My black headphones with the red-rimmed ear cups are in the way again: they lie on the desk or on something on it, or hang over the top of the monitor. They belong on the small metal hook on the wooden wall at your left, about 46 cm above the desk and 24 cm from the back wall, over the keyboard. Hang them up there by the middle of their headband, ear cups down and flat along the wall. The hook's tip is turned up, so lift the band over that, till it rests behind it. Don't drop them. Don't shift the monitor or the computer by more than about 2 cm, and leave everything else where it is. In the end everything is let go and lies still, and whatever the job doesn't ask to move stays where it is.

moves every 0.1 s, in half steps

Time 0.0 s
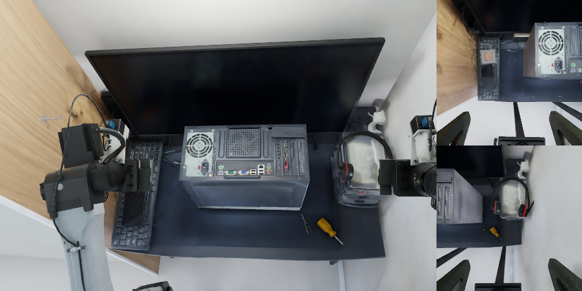C563 R581678311504589545600498496092 L433680319502589546600501495092

R498508506
R497518512
R494542528500502502492
R487558537500502502492
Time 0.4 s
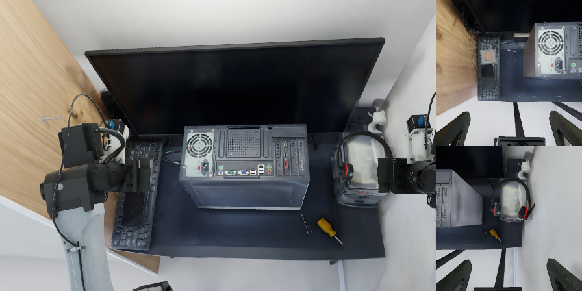C563 R581683314503589545600499496087 L433680319502589546600501495092

R488546525
R486548523498506504495
R487556531500506504495
R486558527498506504500
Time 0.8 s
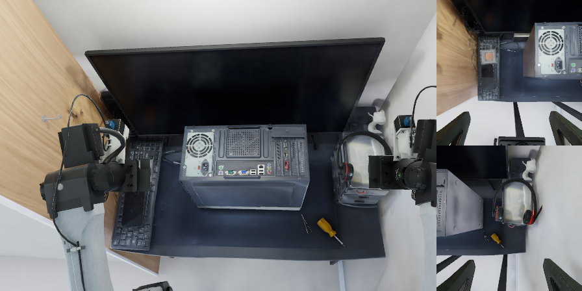C563 R579692319502589545600500496081 L433680319502589546600501495092

R484564525496506504500
R482570529496506504500
R484566523496506504500
R484572521494508505492
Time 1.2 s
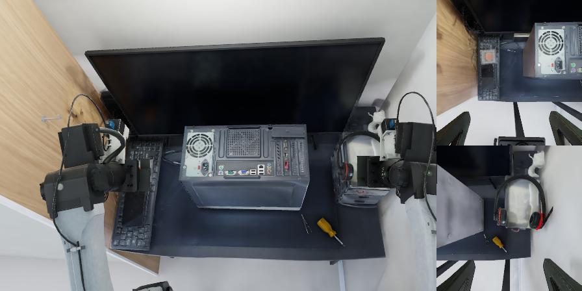C563 R576702323501590544600501495079 L433680319502589546600501495092

R482574525496508504492
R482568523496508504500
R482574519494508505495
R484572521496508506495
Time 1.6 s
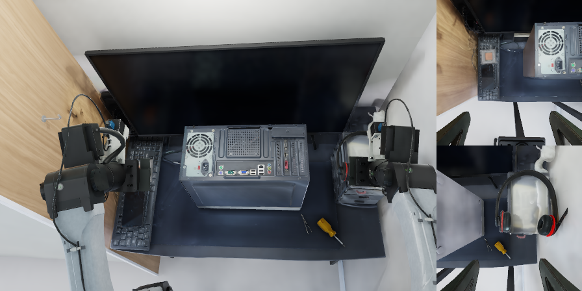C563 R574714327500590543600503493070 L433680319502589546600501495092

R482570519496508506500
R483564515494508503500
R485552513496506504500
R489544511498506502500
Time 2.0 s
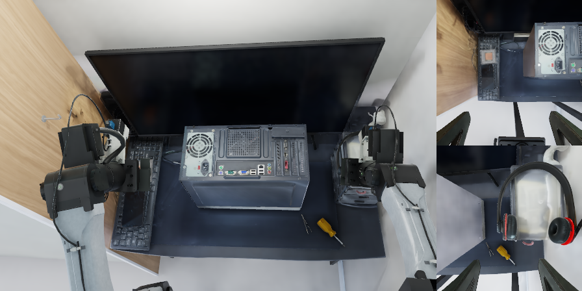C563 R571723330499591542599505491069 L433680319502589546600501495092

R491538509498506502500
R491532507498506502500
R492526505
R494524505
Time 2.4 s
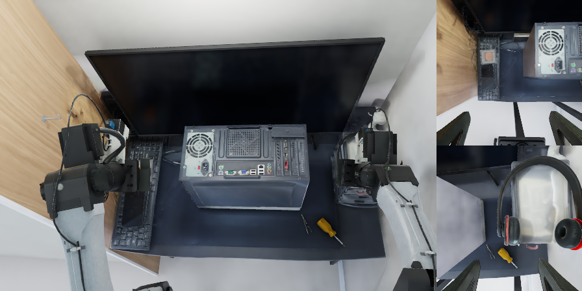C563 R570727331499591541599506489069 L433680319502589546600501495092

R494522505
R494524505498504502500
R494524505
R494520503
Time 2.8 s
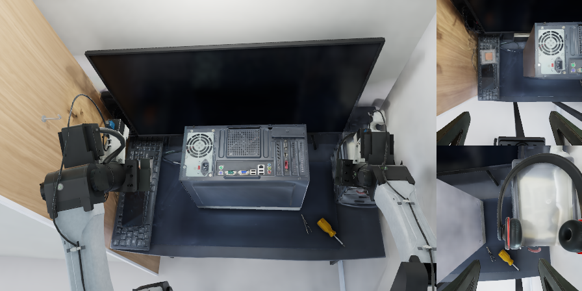C563 R570730332499591541599506488069 L433680319502589546600501495092

R494514501
R496508502
R496506502
R496506502
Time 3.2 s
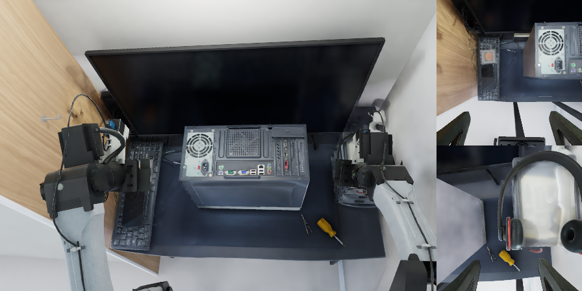C563 R569731332499591541599507488069 L433680319502589546600501495092

R498506502
R500506500
hold
hold
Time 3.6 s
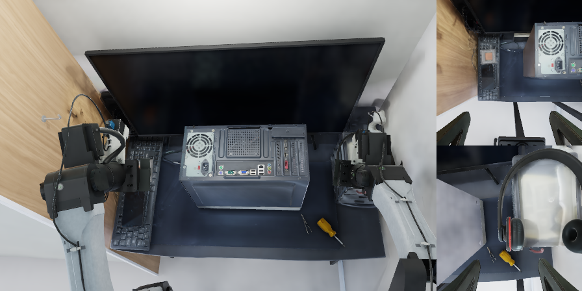C563 R569731332499591541599507487069 L433680319502589546600501495092

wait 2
R499514506
R501528512500496500500
R500552518500494498500
R500568522500494498500
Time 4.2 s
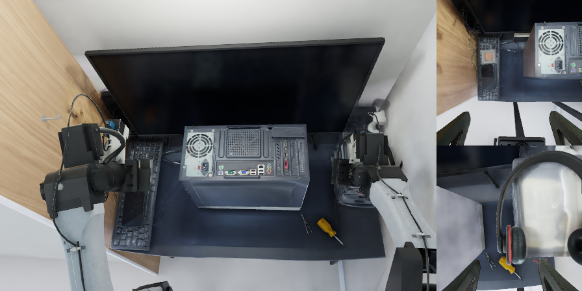C563 R569737336499590543599507487069 L433680319502589546600501495092

R500568520498494498500
R501562516496494498500
R499542512498494498500
R499528510
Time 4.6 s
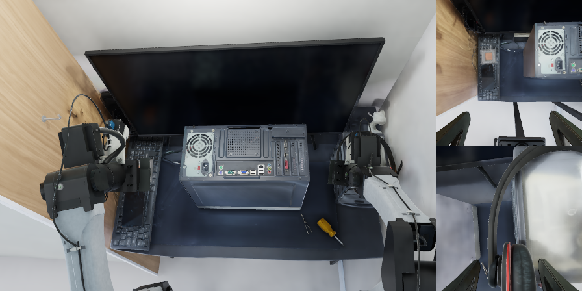C563 R569747339499591542599507488069 L433680319502589546600501495092

R500512504500494498485
R500504502500496498485
R500500500500496500492
hold
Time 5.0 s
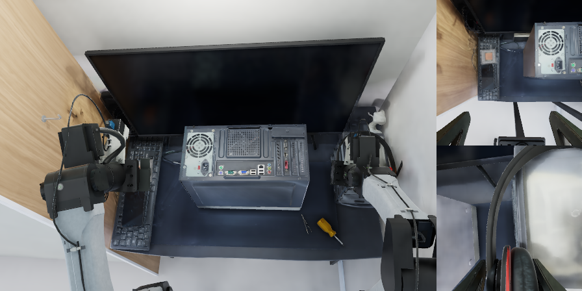C563 R569748339499591542599506488054 L433680319502589546600501495092

hold
hold
R500500500500496500460
R500500500500496500460
R500500500500498500464
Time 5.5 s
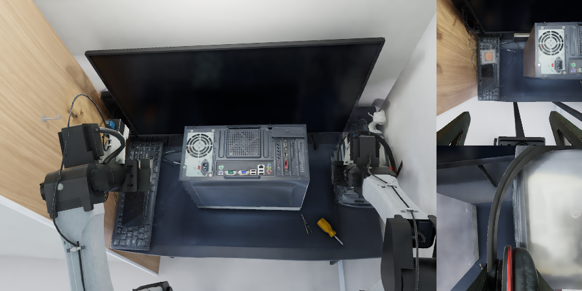C563 R569748339499591542599506490036 L433680319502589546600501495092

R500500500500498500464
R500500500500500500465
hold
R498492500
R496482498
R491458491
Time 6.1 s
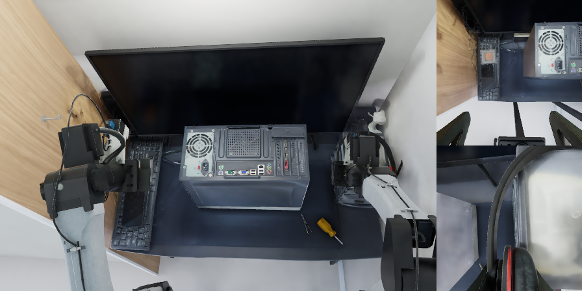C563 R569748339499591542599505490036 L433680319502589546600501495092

R489432487
R485406489
R486382503514502499490
R490386519520502500490
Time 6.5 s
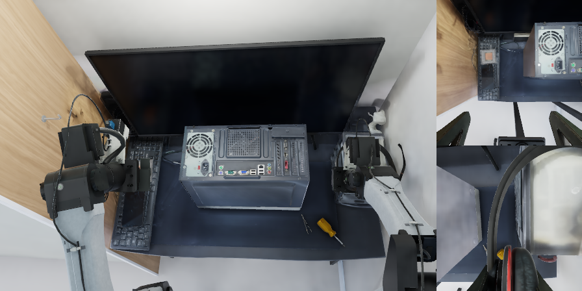C563 R567741331498594534600505492036 L433680319502589546600501495092

R490378519524504502490
R489378509522504504490
R487394509522504504490
R475390514533500509490
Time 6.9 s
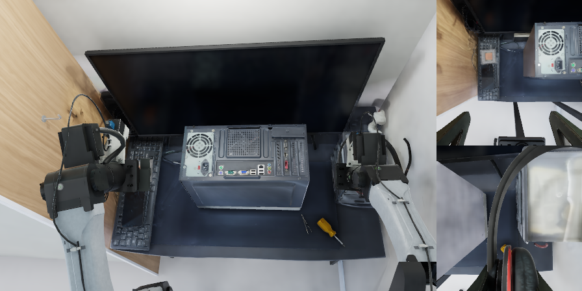C563 R566730330497592538600506492036 L433680319502589546600501495092

R463390509539496515490
R446388501544492522490
R436396497546488526490
R449432492530490521490
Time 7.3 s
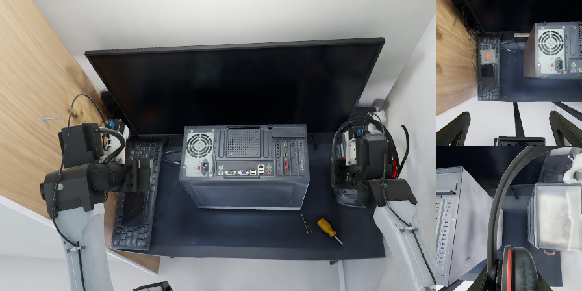C563 R560717331489583555599514499036 L433680319502589546600501495092

R445442491524490522490
R438438495526488522490
R440436495526488520490
R436428495528486520490 L506496501502500496492
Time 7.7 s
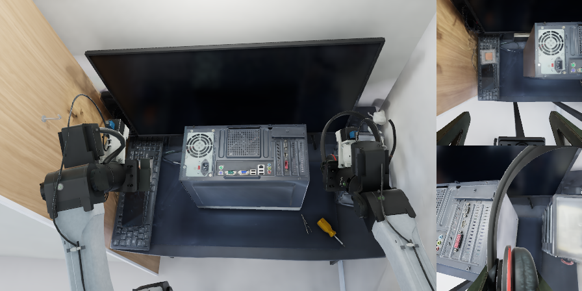C563 R550709330477573564597522509036 L433680319502589546600501495091

R430428494530486521490 L510494499504500494492
R432434492526486520490 L514492499505500492500
R430436492524484520490 L526486498509500485491
R428436492524484520490 L538480497514500477491
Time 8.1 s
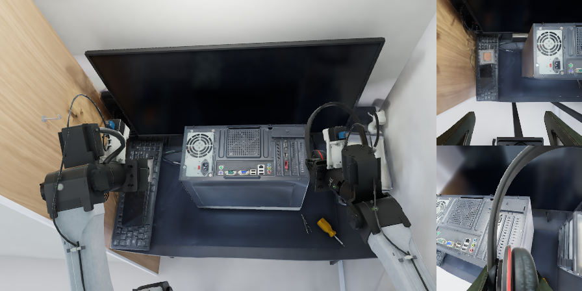C563 R539702331465561571594528522036 L434680319504588547600498495079

R428438492524482520490 L545476496516500473495
R425438488524482520490 L553472494519502469491
R423438487522480520490 L559474495519502467491
R421440485520480520490 L563476495519504465500
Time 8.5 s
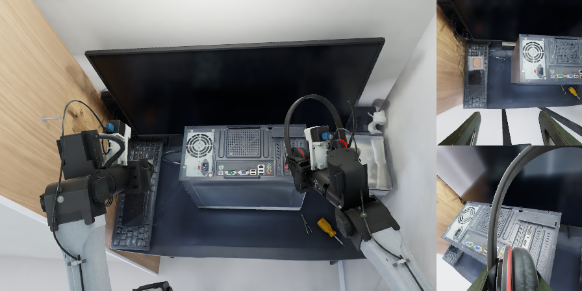C563 R526695331453549573588531536036 L440677319514583555599487495068

R421444483520478520490 L563476495517504465491
R417450483519476518490 L561476495517504463491
R417460483517476517490 L559478495517504465500
R415468481513474515490 L559478491515504463491
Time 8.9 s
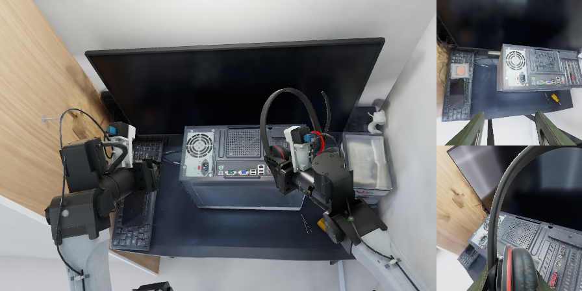C563 R513688329439536571579533551036 L447674320526574562596474492058

R413474479511474515490 L559476489515504463491
R413476479511474515490 L557476491515504463500
R414478475511472515490 L555476489513506463491
R414484471509472513490 L551476486511506463491
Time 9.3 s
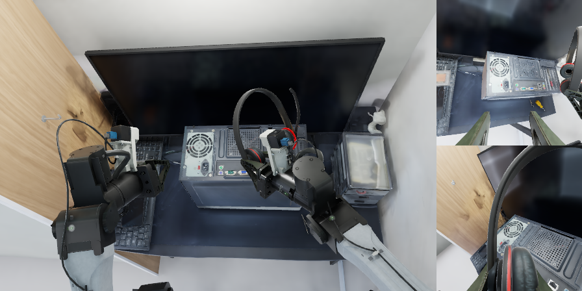C563 R498685327427527563569533565036 L453671319537563568591460488045

R414488469509472513490 L549476486511506465500
R442488475505480510490 L539480487508506473500
R450492476503482508490 L535480487506506474500
R454490478503484508490 L531480489506506476500
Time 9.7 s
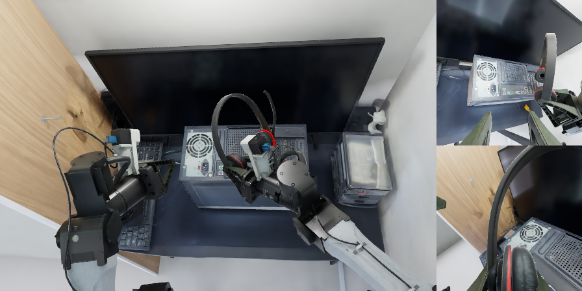C563 R488686324420522555560533573036 L457669319544555571586451485043

R450490476505482508490 L531482489506506478500
R456490478503484508490 L529482488506506480500
R463486481503486508490 L527484488505506482500
R471484484503488508490 L523486490505506484500
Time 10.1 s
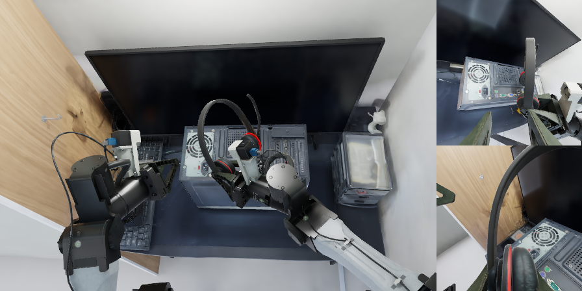C563 R481687321415520549553533578036 L460667319548549572582445483043

R475482486503490508490 L519488490503506486500
R477480486503492506490 L519488490503506488500
R477482486501492506490 L517486491505504490500
R477480486503492506490 L517486491505504490500
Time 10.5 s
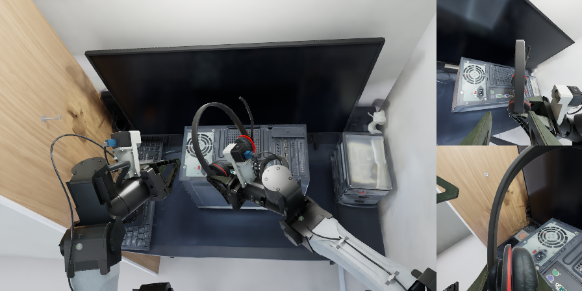C563 R479688320414520547551533580036 L461667318550547573580442482043

R477476488503492508490 L517488489505504490500
R483474491503494508490 L515490491503506490500
R487474493503494508490 L513492491503506492500
R490472495503496506490 L513492493502506494500
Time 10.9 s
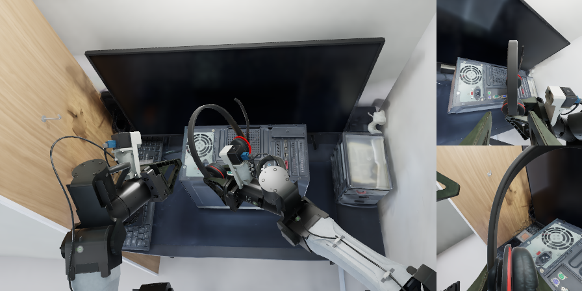C563 R477689319412519545548533581036 L462666318552545573578441481043

R492472495503496506490 L509492493502504496500
R494472496503498506490 L508492495
R494472496503498506490 L508492495
R494472498503498506490 L506496497
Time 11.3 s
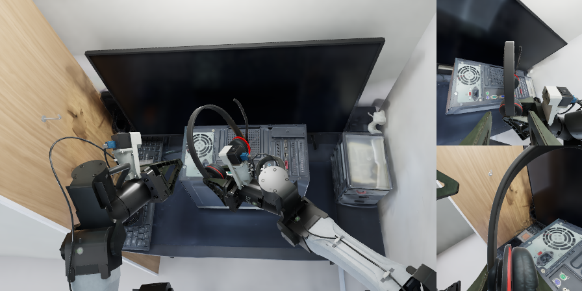C563 R476689319412518544548533581036 L463665317553543573577440479043

R496474498503498506490 L504498496
R496474500503500506490
R498476500
R498480500
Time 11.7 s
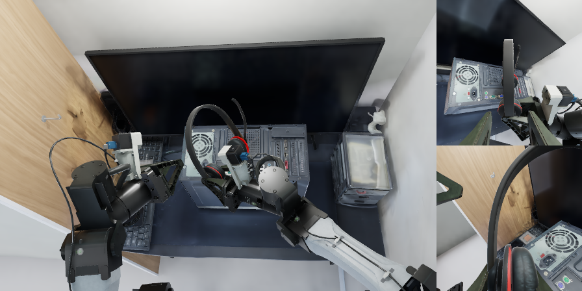C563 R476687319411517543546534582036 L463665317554543573577439479043

R502484502
R502488502
R502492502
R502494500
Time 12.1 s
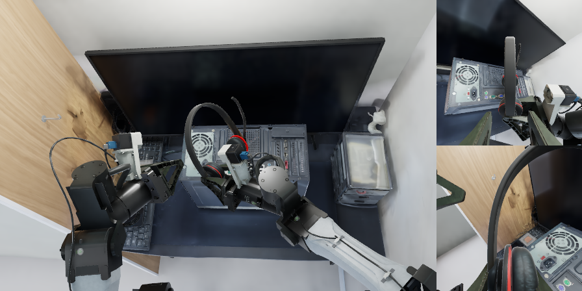C563 R475686319411516543546534582036 L463665317554543573577439479043

R502496500
R502496500
R502496500
R502496500
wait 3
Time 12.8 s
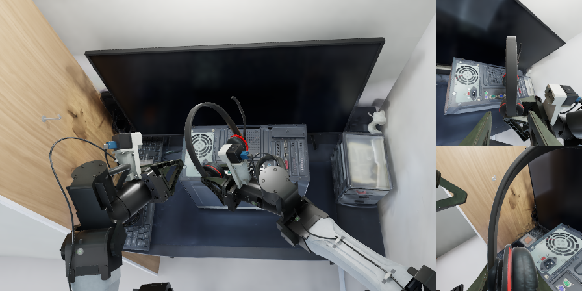C563 R475686319411515543546533582036 L463665317554543573577439479043

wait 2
L505504510
L512506519498502502500
L523516538494504501500
L528524553492502503500
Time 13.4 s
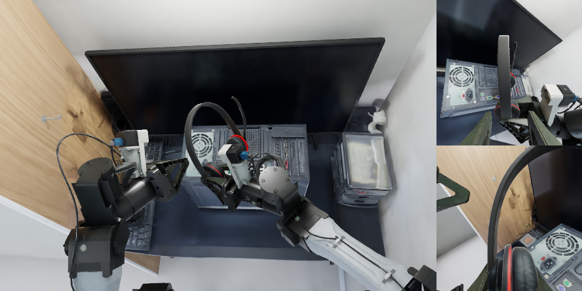C563 R475686319411515543546533582036 L467665319557543570576440475043

L525528558494498503500
L522526552496494504500
L515524541498492502500
L513528537496492502500
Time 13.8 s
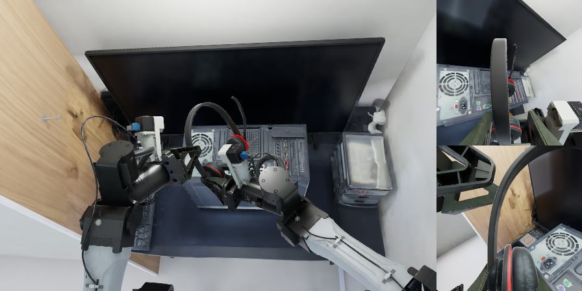C563 R475686319411515543546533582036 L472668326558544569576440474043

L505530531494492501500
L502524524494494501500
L497518516496494502494
L497514514496496502494
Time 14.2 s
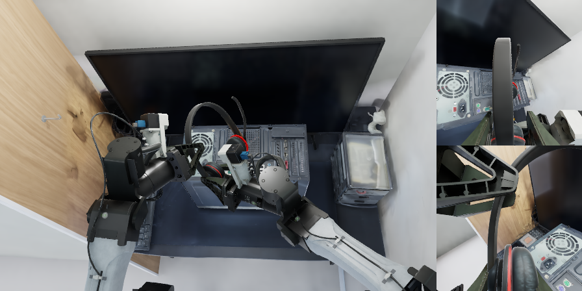C563 R475686319411515543546533582036 L473670329557545569576440476039

L495512512
L495510510
L495508510
L495508510
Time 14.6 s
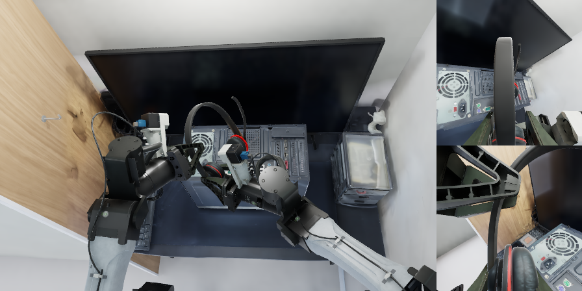C563 R475686319411515543546533582036 L473671329557545569577440476037

L495506508498496502463
L496504506500496500463
L500500500500500500484
L500500500500500500485
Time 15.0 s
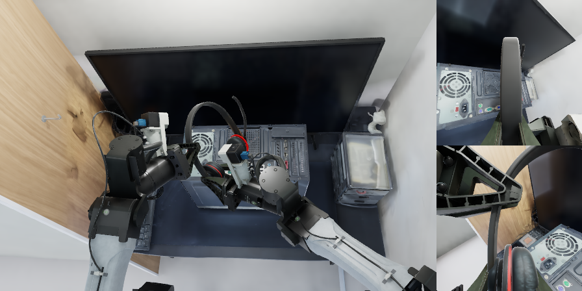C563 R476685319411515544546533582036 L473672330556546569577440478016

L500500500500500500485
hold
R500502500498500498533
R500502500498500498533
R500502500500500500527
R500510498
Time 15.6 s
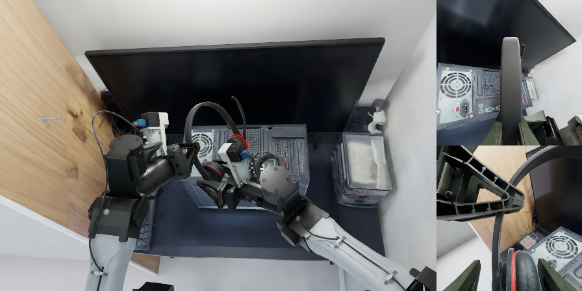C563 R476684319411514544546533583067 L473672330555546569577440478016

R500516500
R500516500
R500516498
R511514493
R523512488
R546508476 L492498503506498501490
R565506467 L479498506510496501490
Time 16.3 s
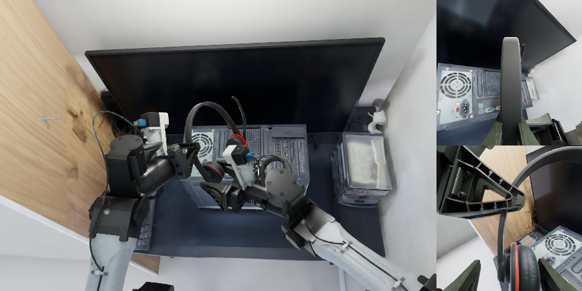C563 R479682317411513544546533582067 L473673330555546570577441478016

R577506462 L453500508522492504490
R576508460496496496500 L429494508532486507490
R557514467496496496500 L416494501535484509490
R538518473496494496500 L416496497535484511490
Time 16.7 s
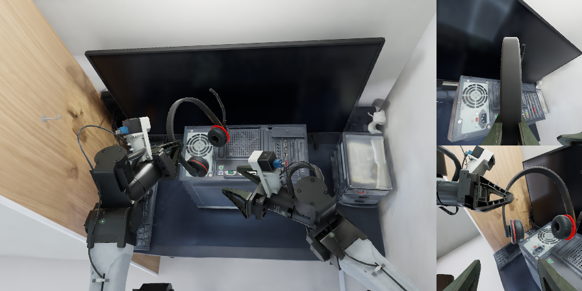C563 R491679311412512545547532582067 L460674333546537581581445479016

R522526482494496496500 L434498494527490510490
R513530489495496494500 L436502493523488512490
R506530495495498494500 L432502492525486512490
R506530497494498496500 L434500492525484512490
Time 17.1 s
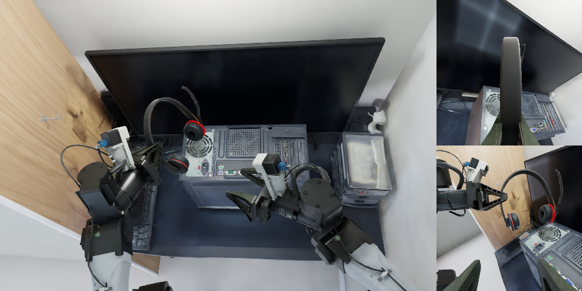C563 R492679310411512544546532583067 L448676334535528590585451482016

R506528497494498496500 L430500492523482514490
R504528496494498496500 L426502494521482514490
R504526496494498496500 L428502496519482514490
R504522498494500496500 L428500498517480513490
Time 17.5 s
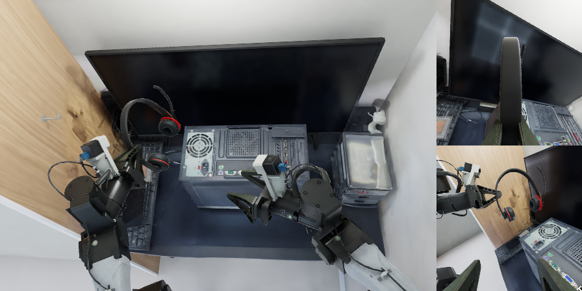C563 R493681310411514544546533583067 L435678334522520596590458489016

R502514500 L426498500517478515490
R502506500 L430498500515478515490
L427500504513476515490
L419504511511474517490
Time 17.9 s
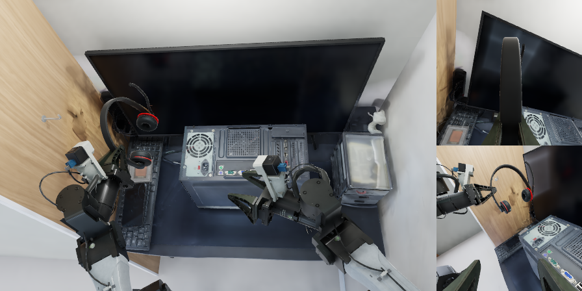C563 R493682310411515543546533582067 L424677335510512599593464495016

L421504511507472515490
L427504510505474514490
L435500509505476514490
L441496509505478512490
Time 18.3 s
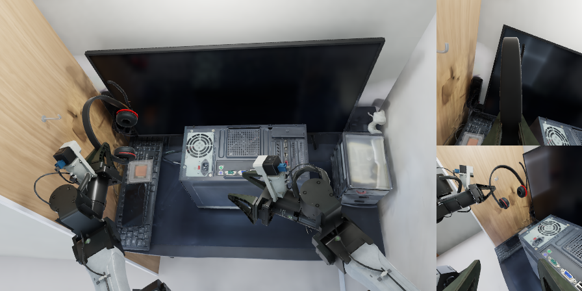C563 R493682310411516543546534582067 L414678338498509600595469504016

L449498506503480510490
L455496504503484510490
L464494501503486510490
L468494501503488508490
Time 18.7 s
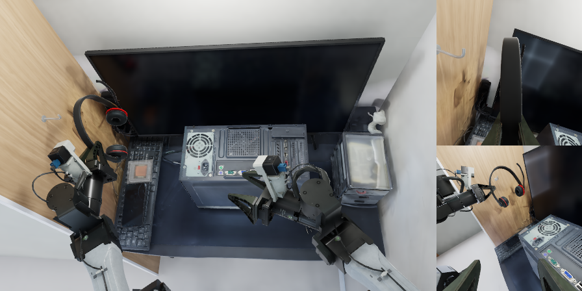C563 R493682310411516543546534582067 L409678339492508599595472510016

L468492501503488508490
L468494501503488508490
L468492503503486508490
L472492502503488508490
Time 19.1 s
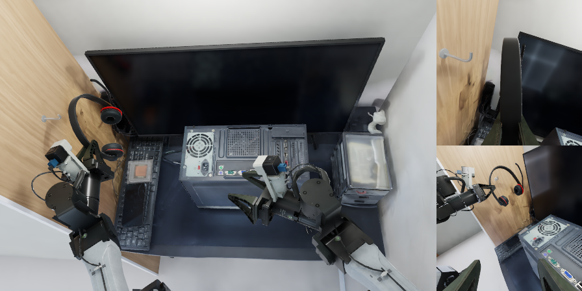C563 R493682310411516543546534582067 L406678340489506599595473512016

L476492498503490508490
L482492496501492506490
L484492497501494506490
L486492497501494506490
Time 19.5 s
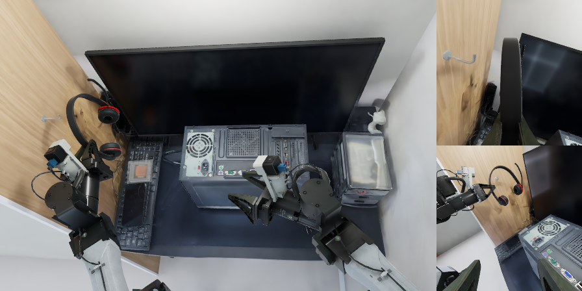C563 R493682310411516543546534582067 L405678340488506599596474513016

L486492497501494506490
L488492497502496504490
L492492499
L496494500
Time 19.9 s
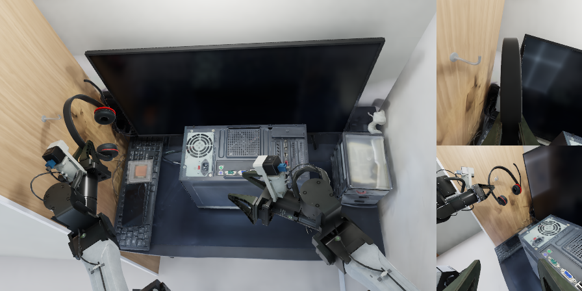C563 R493682310411516543546534582067 L403678339485505599596475516016

L498494500
L500494500
L500494500
L502494500
L502494500
L502494500
L502494500
L500494500
L500494500
L500496500
L488500503498500498490
L475504506497500494490
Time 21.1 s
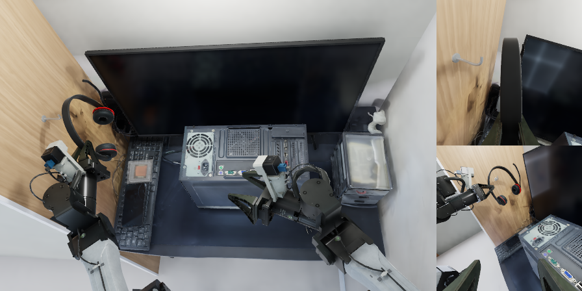C563 R493682310411516543546534582067 L402678339484506599595475517016

L455510510493502489490
L445516513491506485490
L447516512493508489490
L457512510497510492490
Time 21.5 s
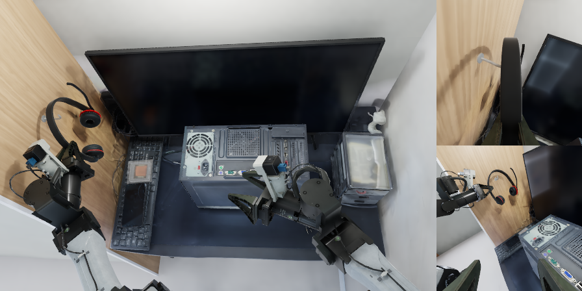C563 R493682310411516543546534582067 L391681341482511598594472520016

L469510507499510494490
L473510506500510496490
L488516505502510498490
L498522506502508498490
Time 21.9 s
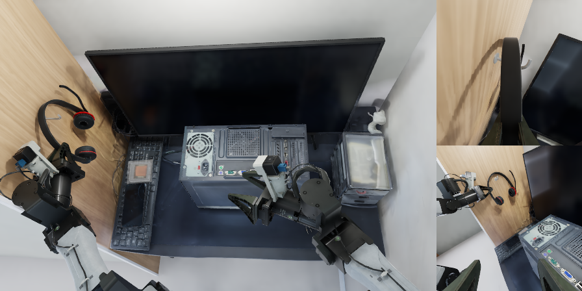C563 R493682310411516543546534582067 L385682341483510598594471519016

L508522505500508498490
L510532501496506496490
L510542499497506494490
L510548499495506494490
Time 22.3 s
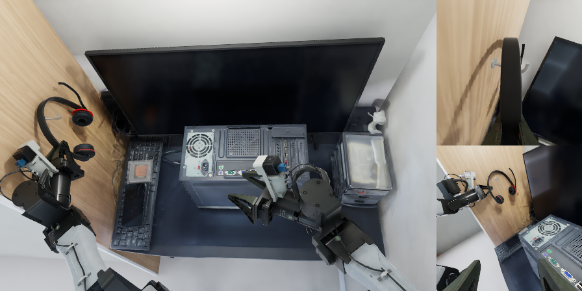C563 R493682310411516543546534582067 L385682342484508598595472517016

L510556499493504491490
L508556499493504491490
L508552497495504494490
L508546497495504494490
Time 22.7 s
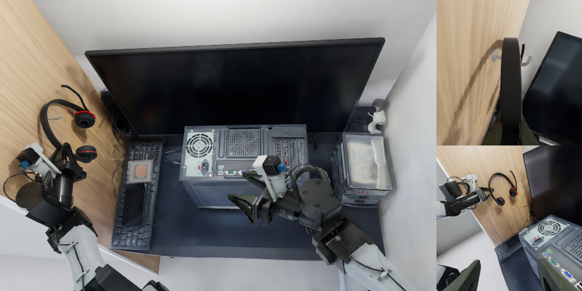C563 R493682310411516543546534582067 L385685342485508599595472517016

L510542497493504491490
L510536497495504494490
L510534497495504494490
L510534497495504494490
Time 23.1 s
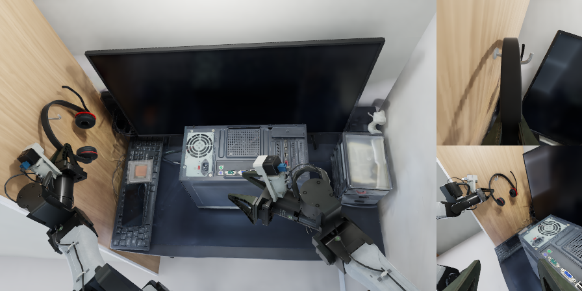C563 R493682310411516543546534582067 L385686342485508598594472517016

L510536497493504493490
L508528499495504494490
L504516498
L502510498
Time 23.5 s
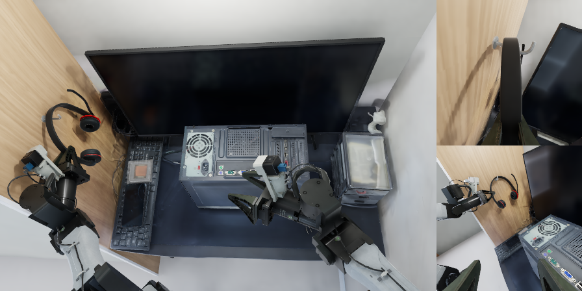C563 R493682310411516543546534582067 L386689342486510599594470516016

L502508498
L502508500
L502508500
L502508500
L502508500
L502508500
L502506500
L500506500
L502506500
L502506500
L500506500
L500506500
L500506500
L500506500
L500504500
L500504500
L500504500
L500504500
L500504500
hold
L500504500500500500540
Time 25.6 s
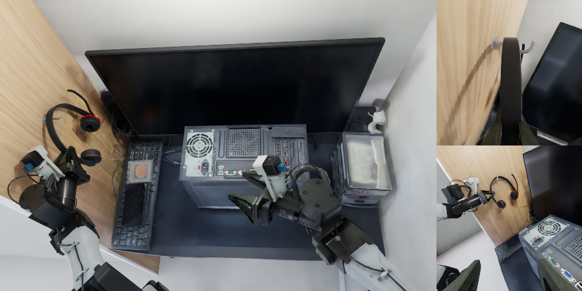C563 R493682310411516543546534582067 L386689342487511599594470516021

L500504500500500500540
L498496500500500500531
L496470502505498506505
L498464502507498509500
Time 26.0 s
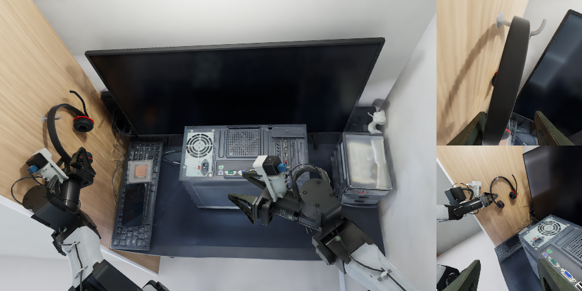C563 R493682310411516543546534582067 L386694341488515598593467517058

L496464502507498509500
L494466501507498509500
L494466501507498509500
L495468488505498506500
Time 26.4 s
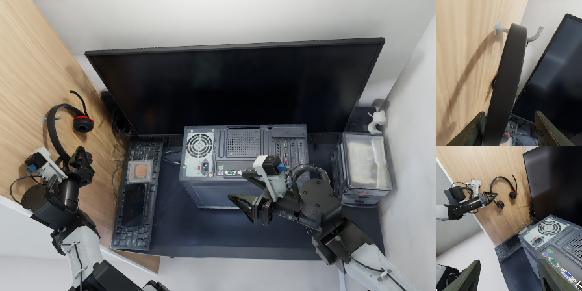C563 R493682310411516543546534582067 L386692341487513598593468516058

L496476474504498504500
L500478452
L509486441
L514498455
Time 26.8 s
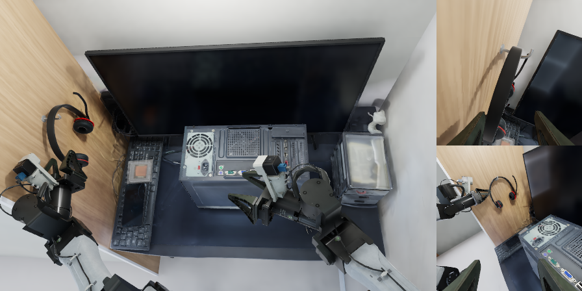C563 R493682310411516543546534582067 L385684334484509598594471518058

L533494461498506498500
L545496462495506494500
L545490464495506494500
L539486469496504498500
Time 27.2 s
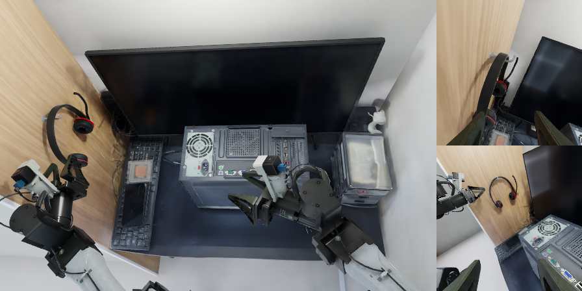C563 R493682310411516543546534582067 L391678328485509598594471517058

L519504484496504496500
L508510495
L502516500
L500518500
L500518500
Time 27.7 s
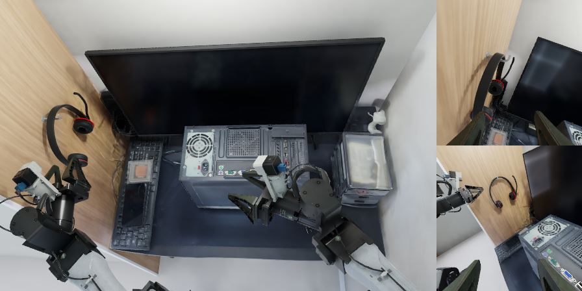C563 R493682310411516543546534582067 L393677327486509599594471516058

L500518500
L500518502
L500516502
L498516502
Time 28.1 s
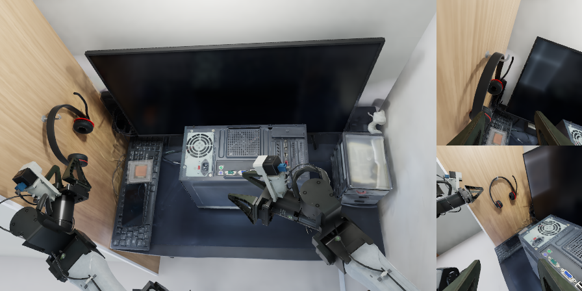C563 R493682310411516543546534582067 L393677327487509599594470515058

L498516500
L500512500
L500510500
L500508500
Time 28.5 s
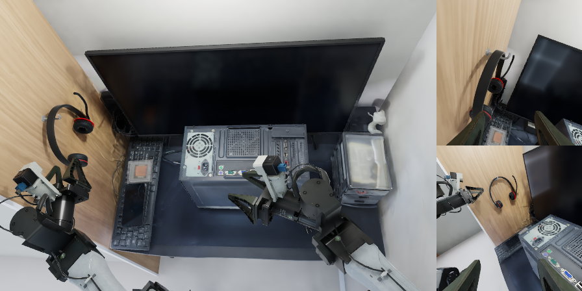C563 R493682310411516543546534582067 L393678327487510599594470516058

L500506500
L500504500
hold
hold
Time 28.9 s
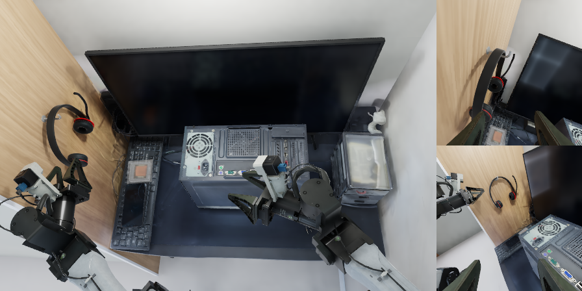C563 R493682310411516543546534582067 L393679327487510599594469516058

hold
hold
hold
hold
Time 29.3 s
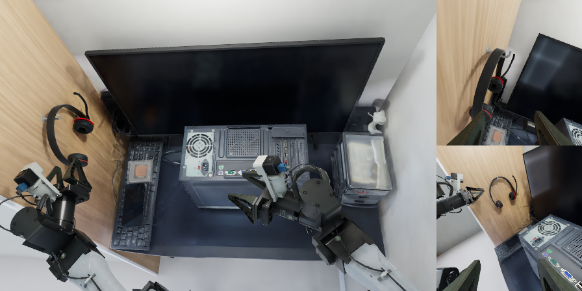C563 R493682310411516543546534582067 L393679327487510599594469516058

hold
hold
hold
hold
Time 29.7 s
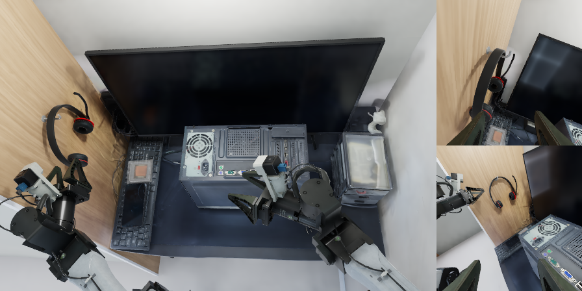C563 R493682310411516543546534582067 L393679327487510599594469516058

hold
hold
hold
hold
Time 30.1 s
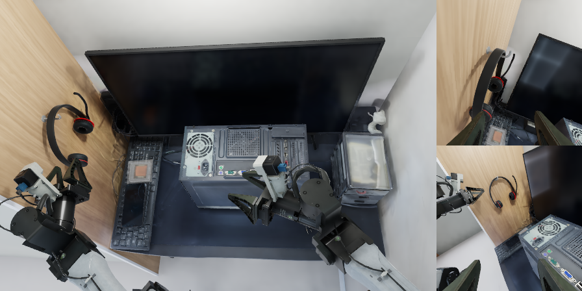C563 R493682310411516543546534582067 L393679327487510599594469516058

done
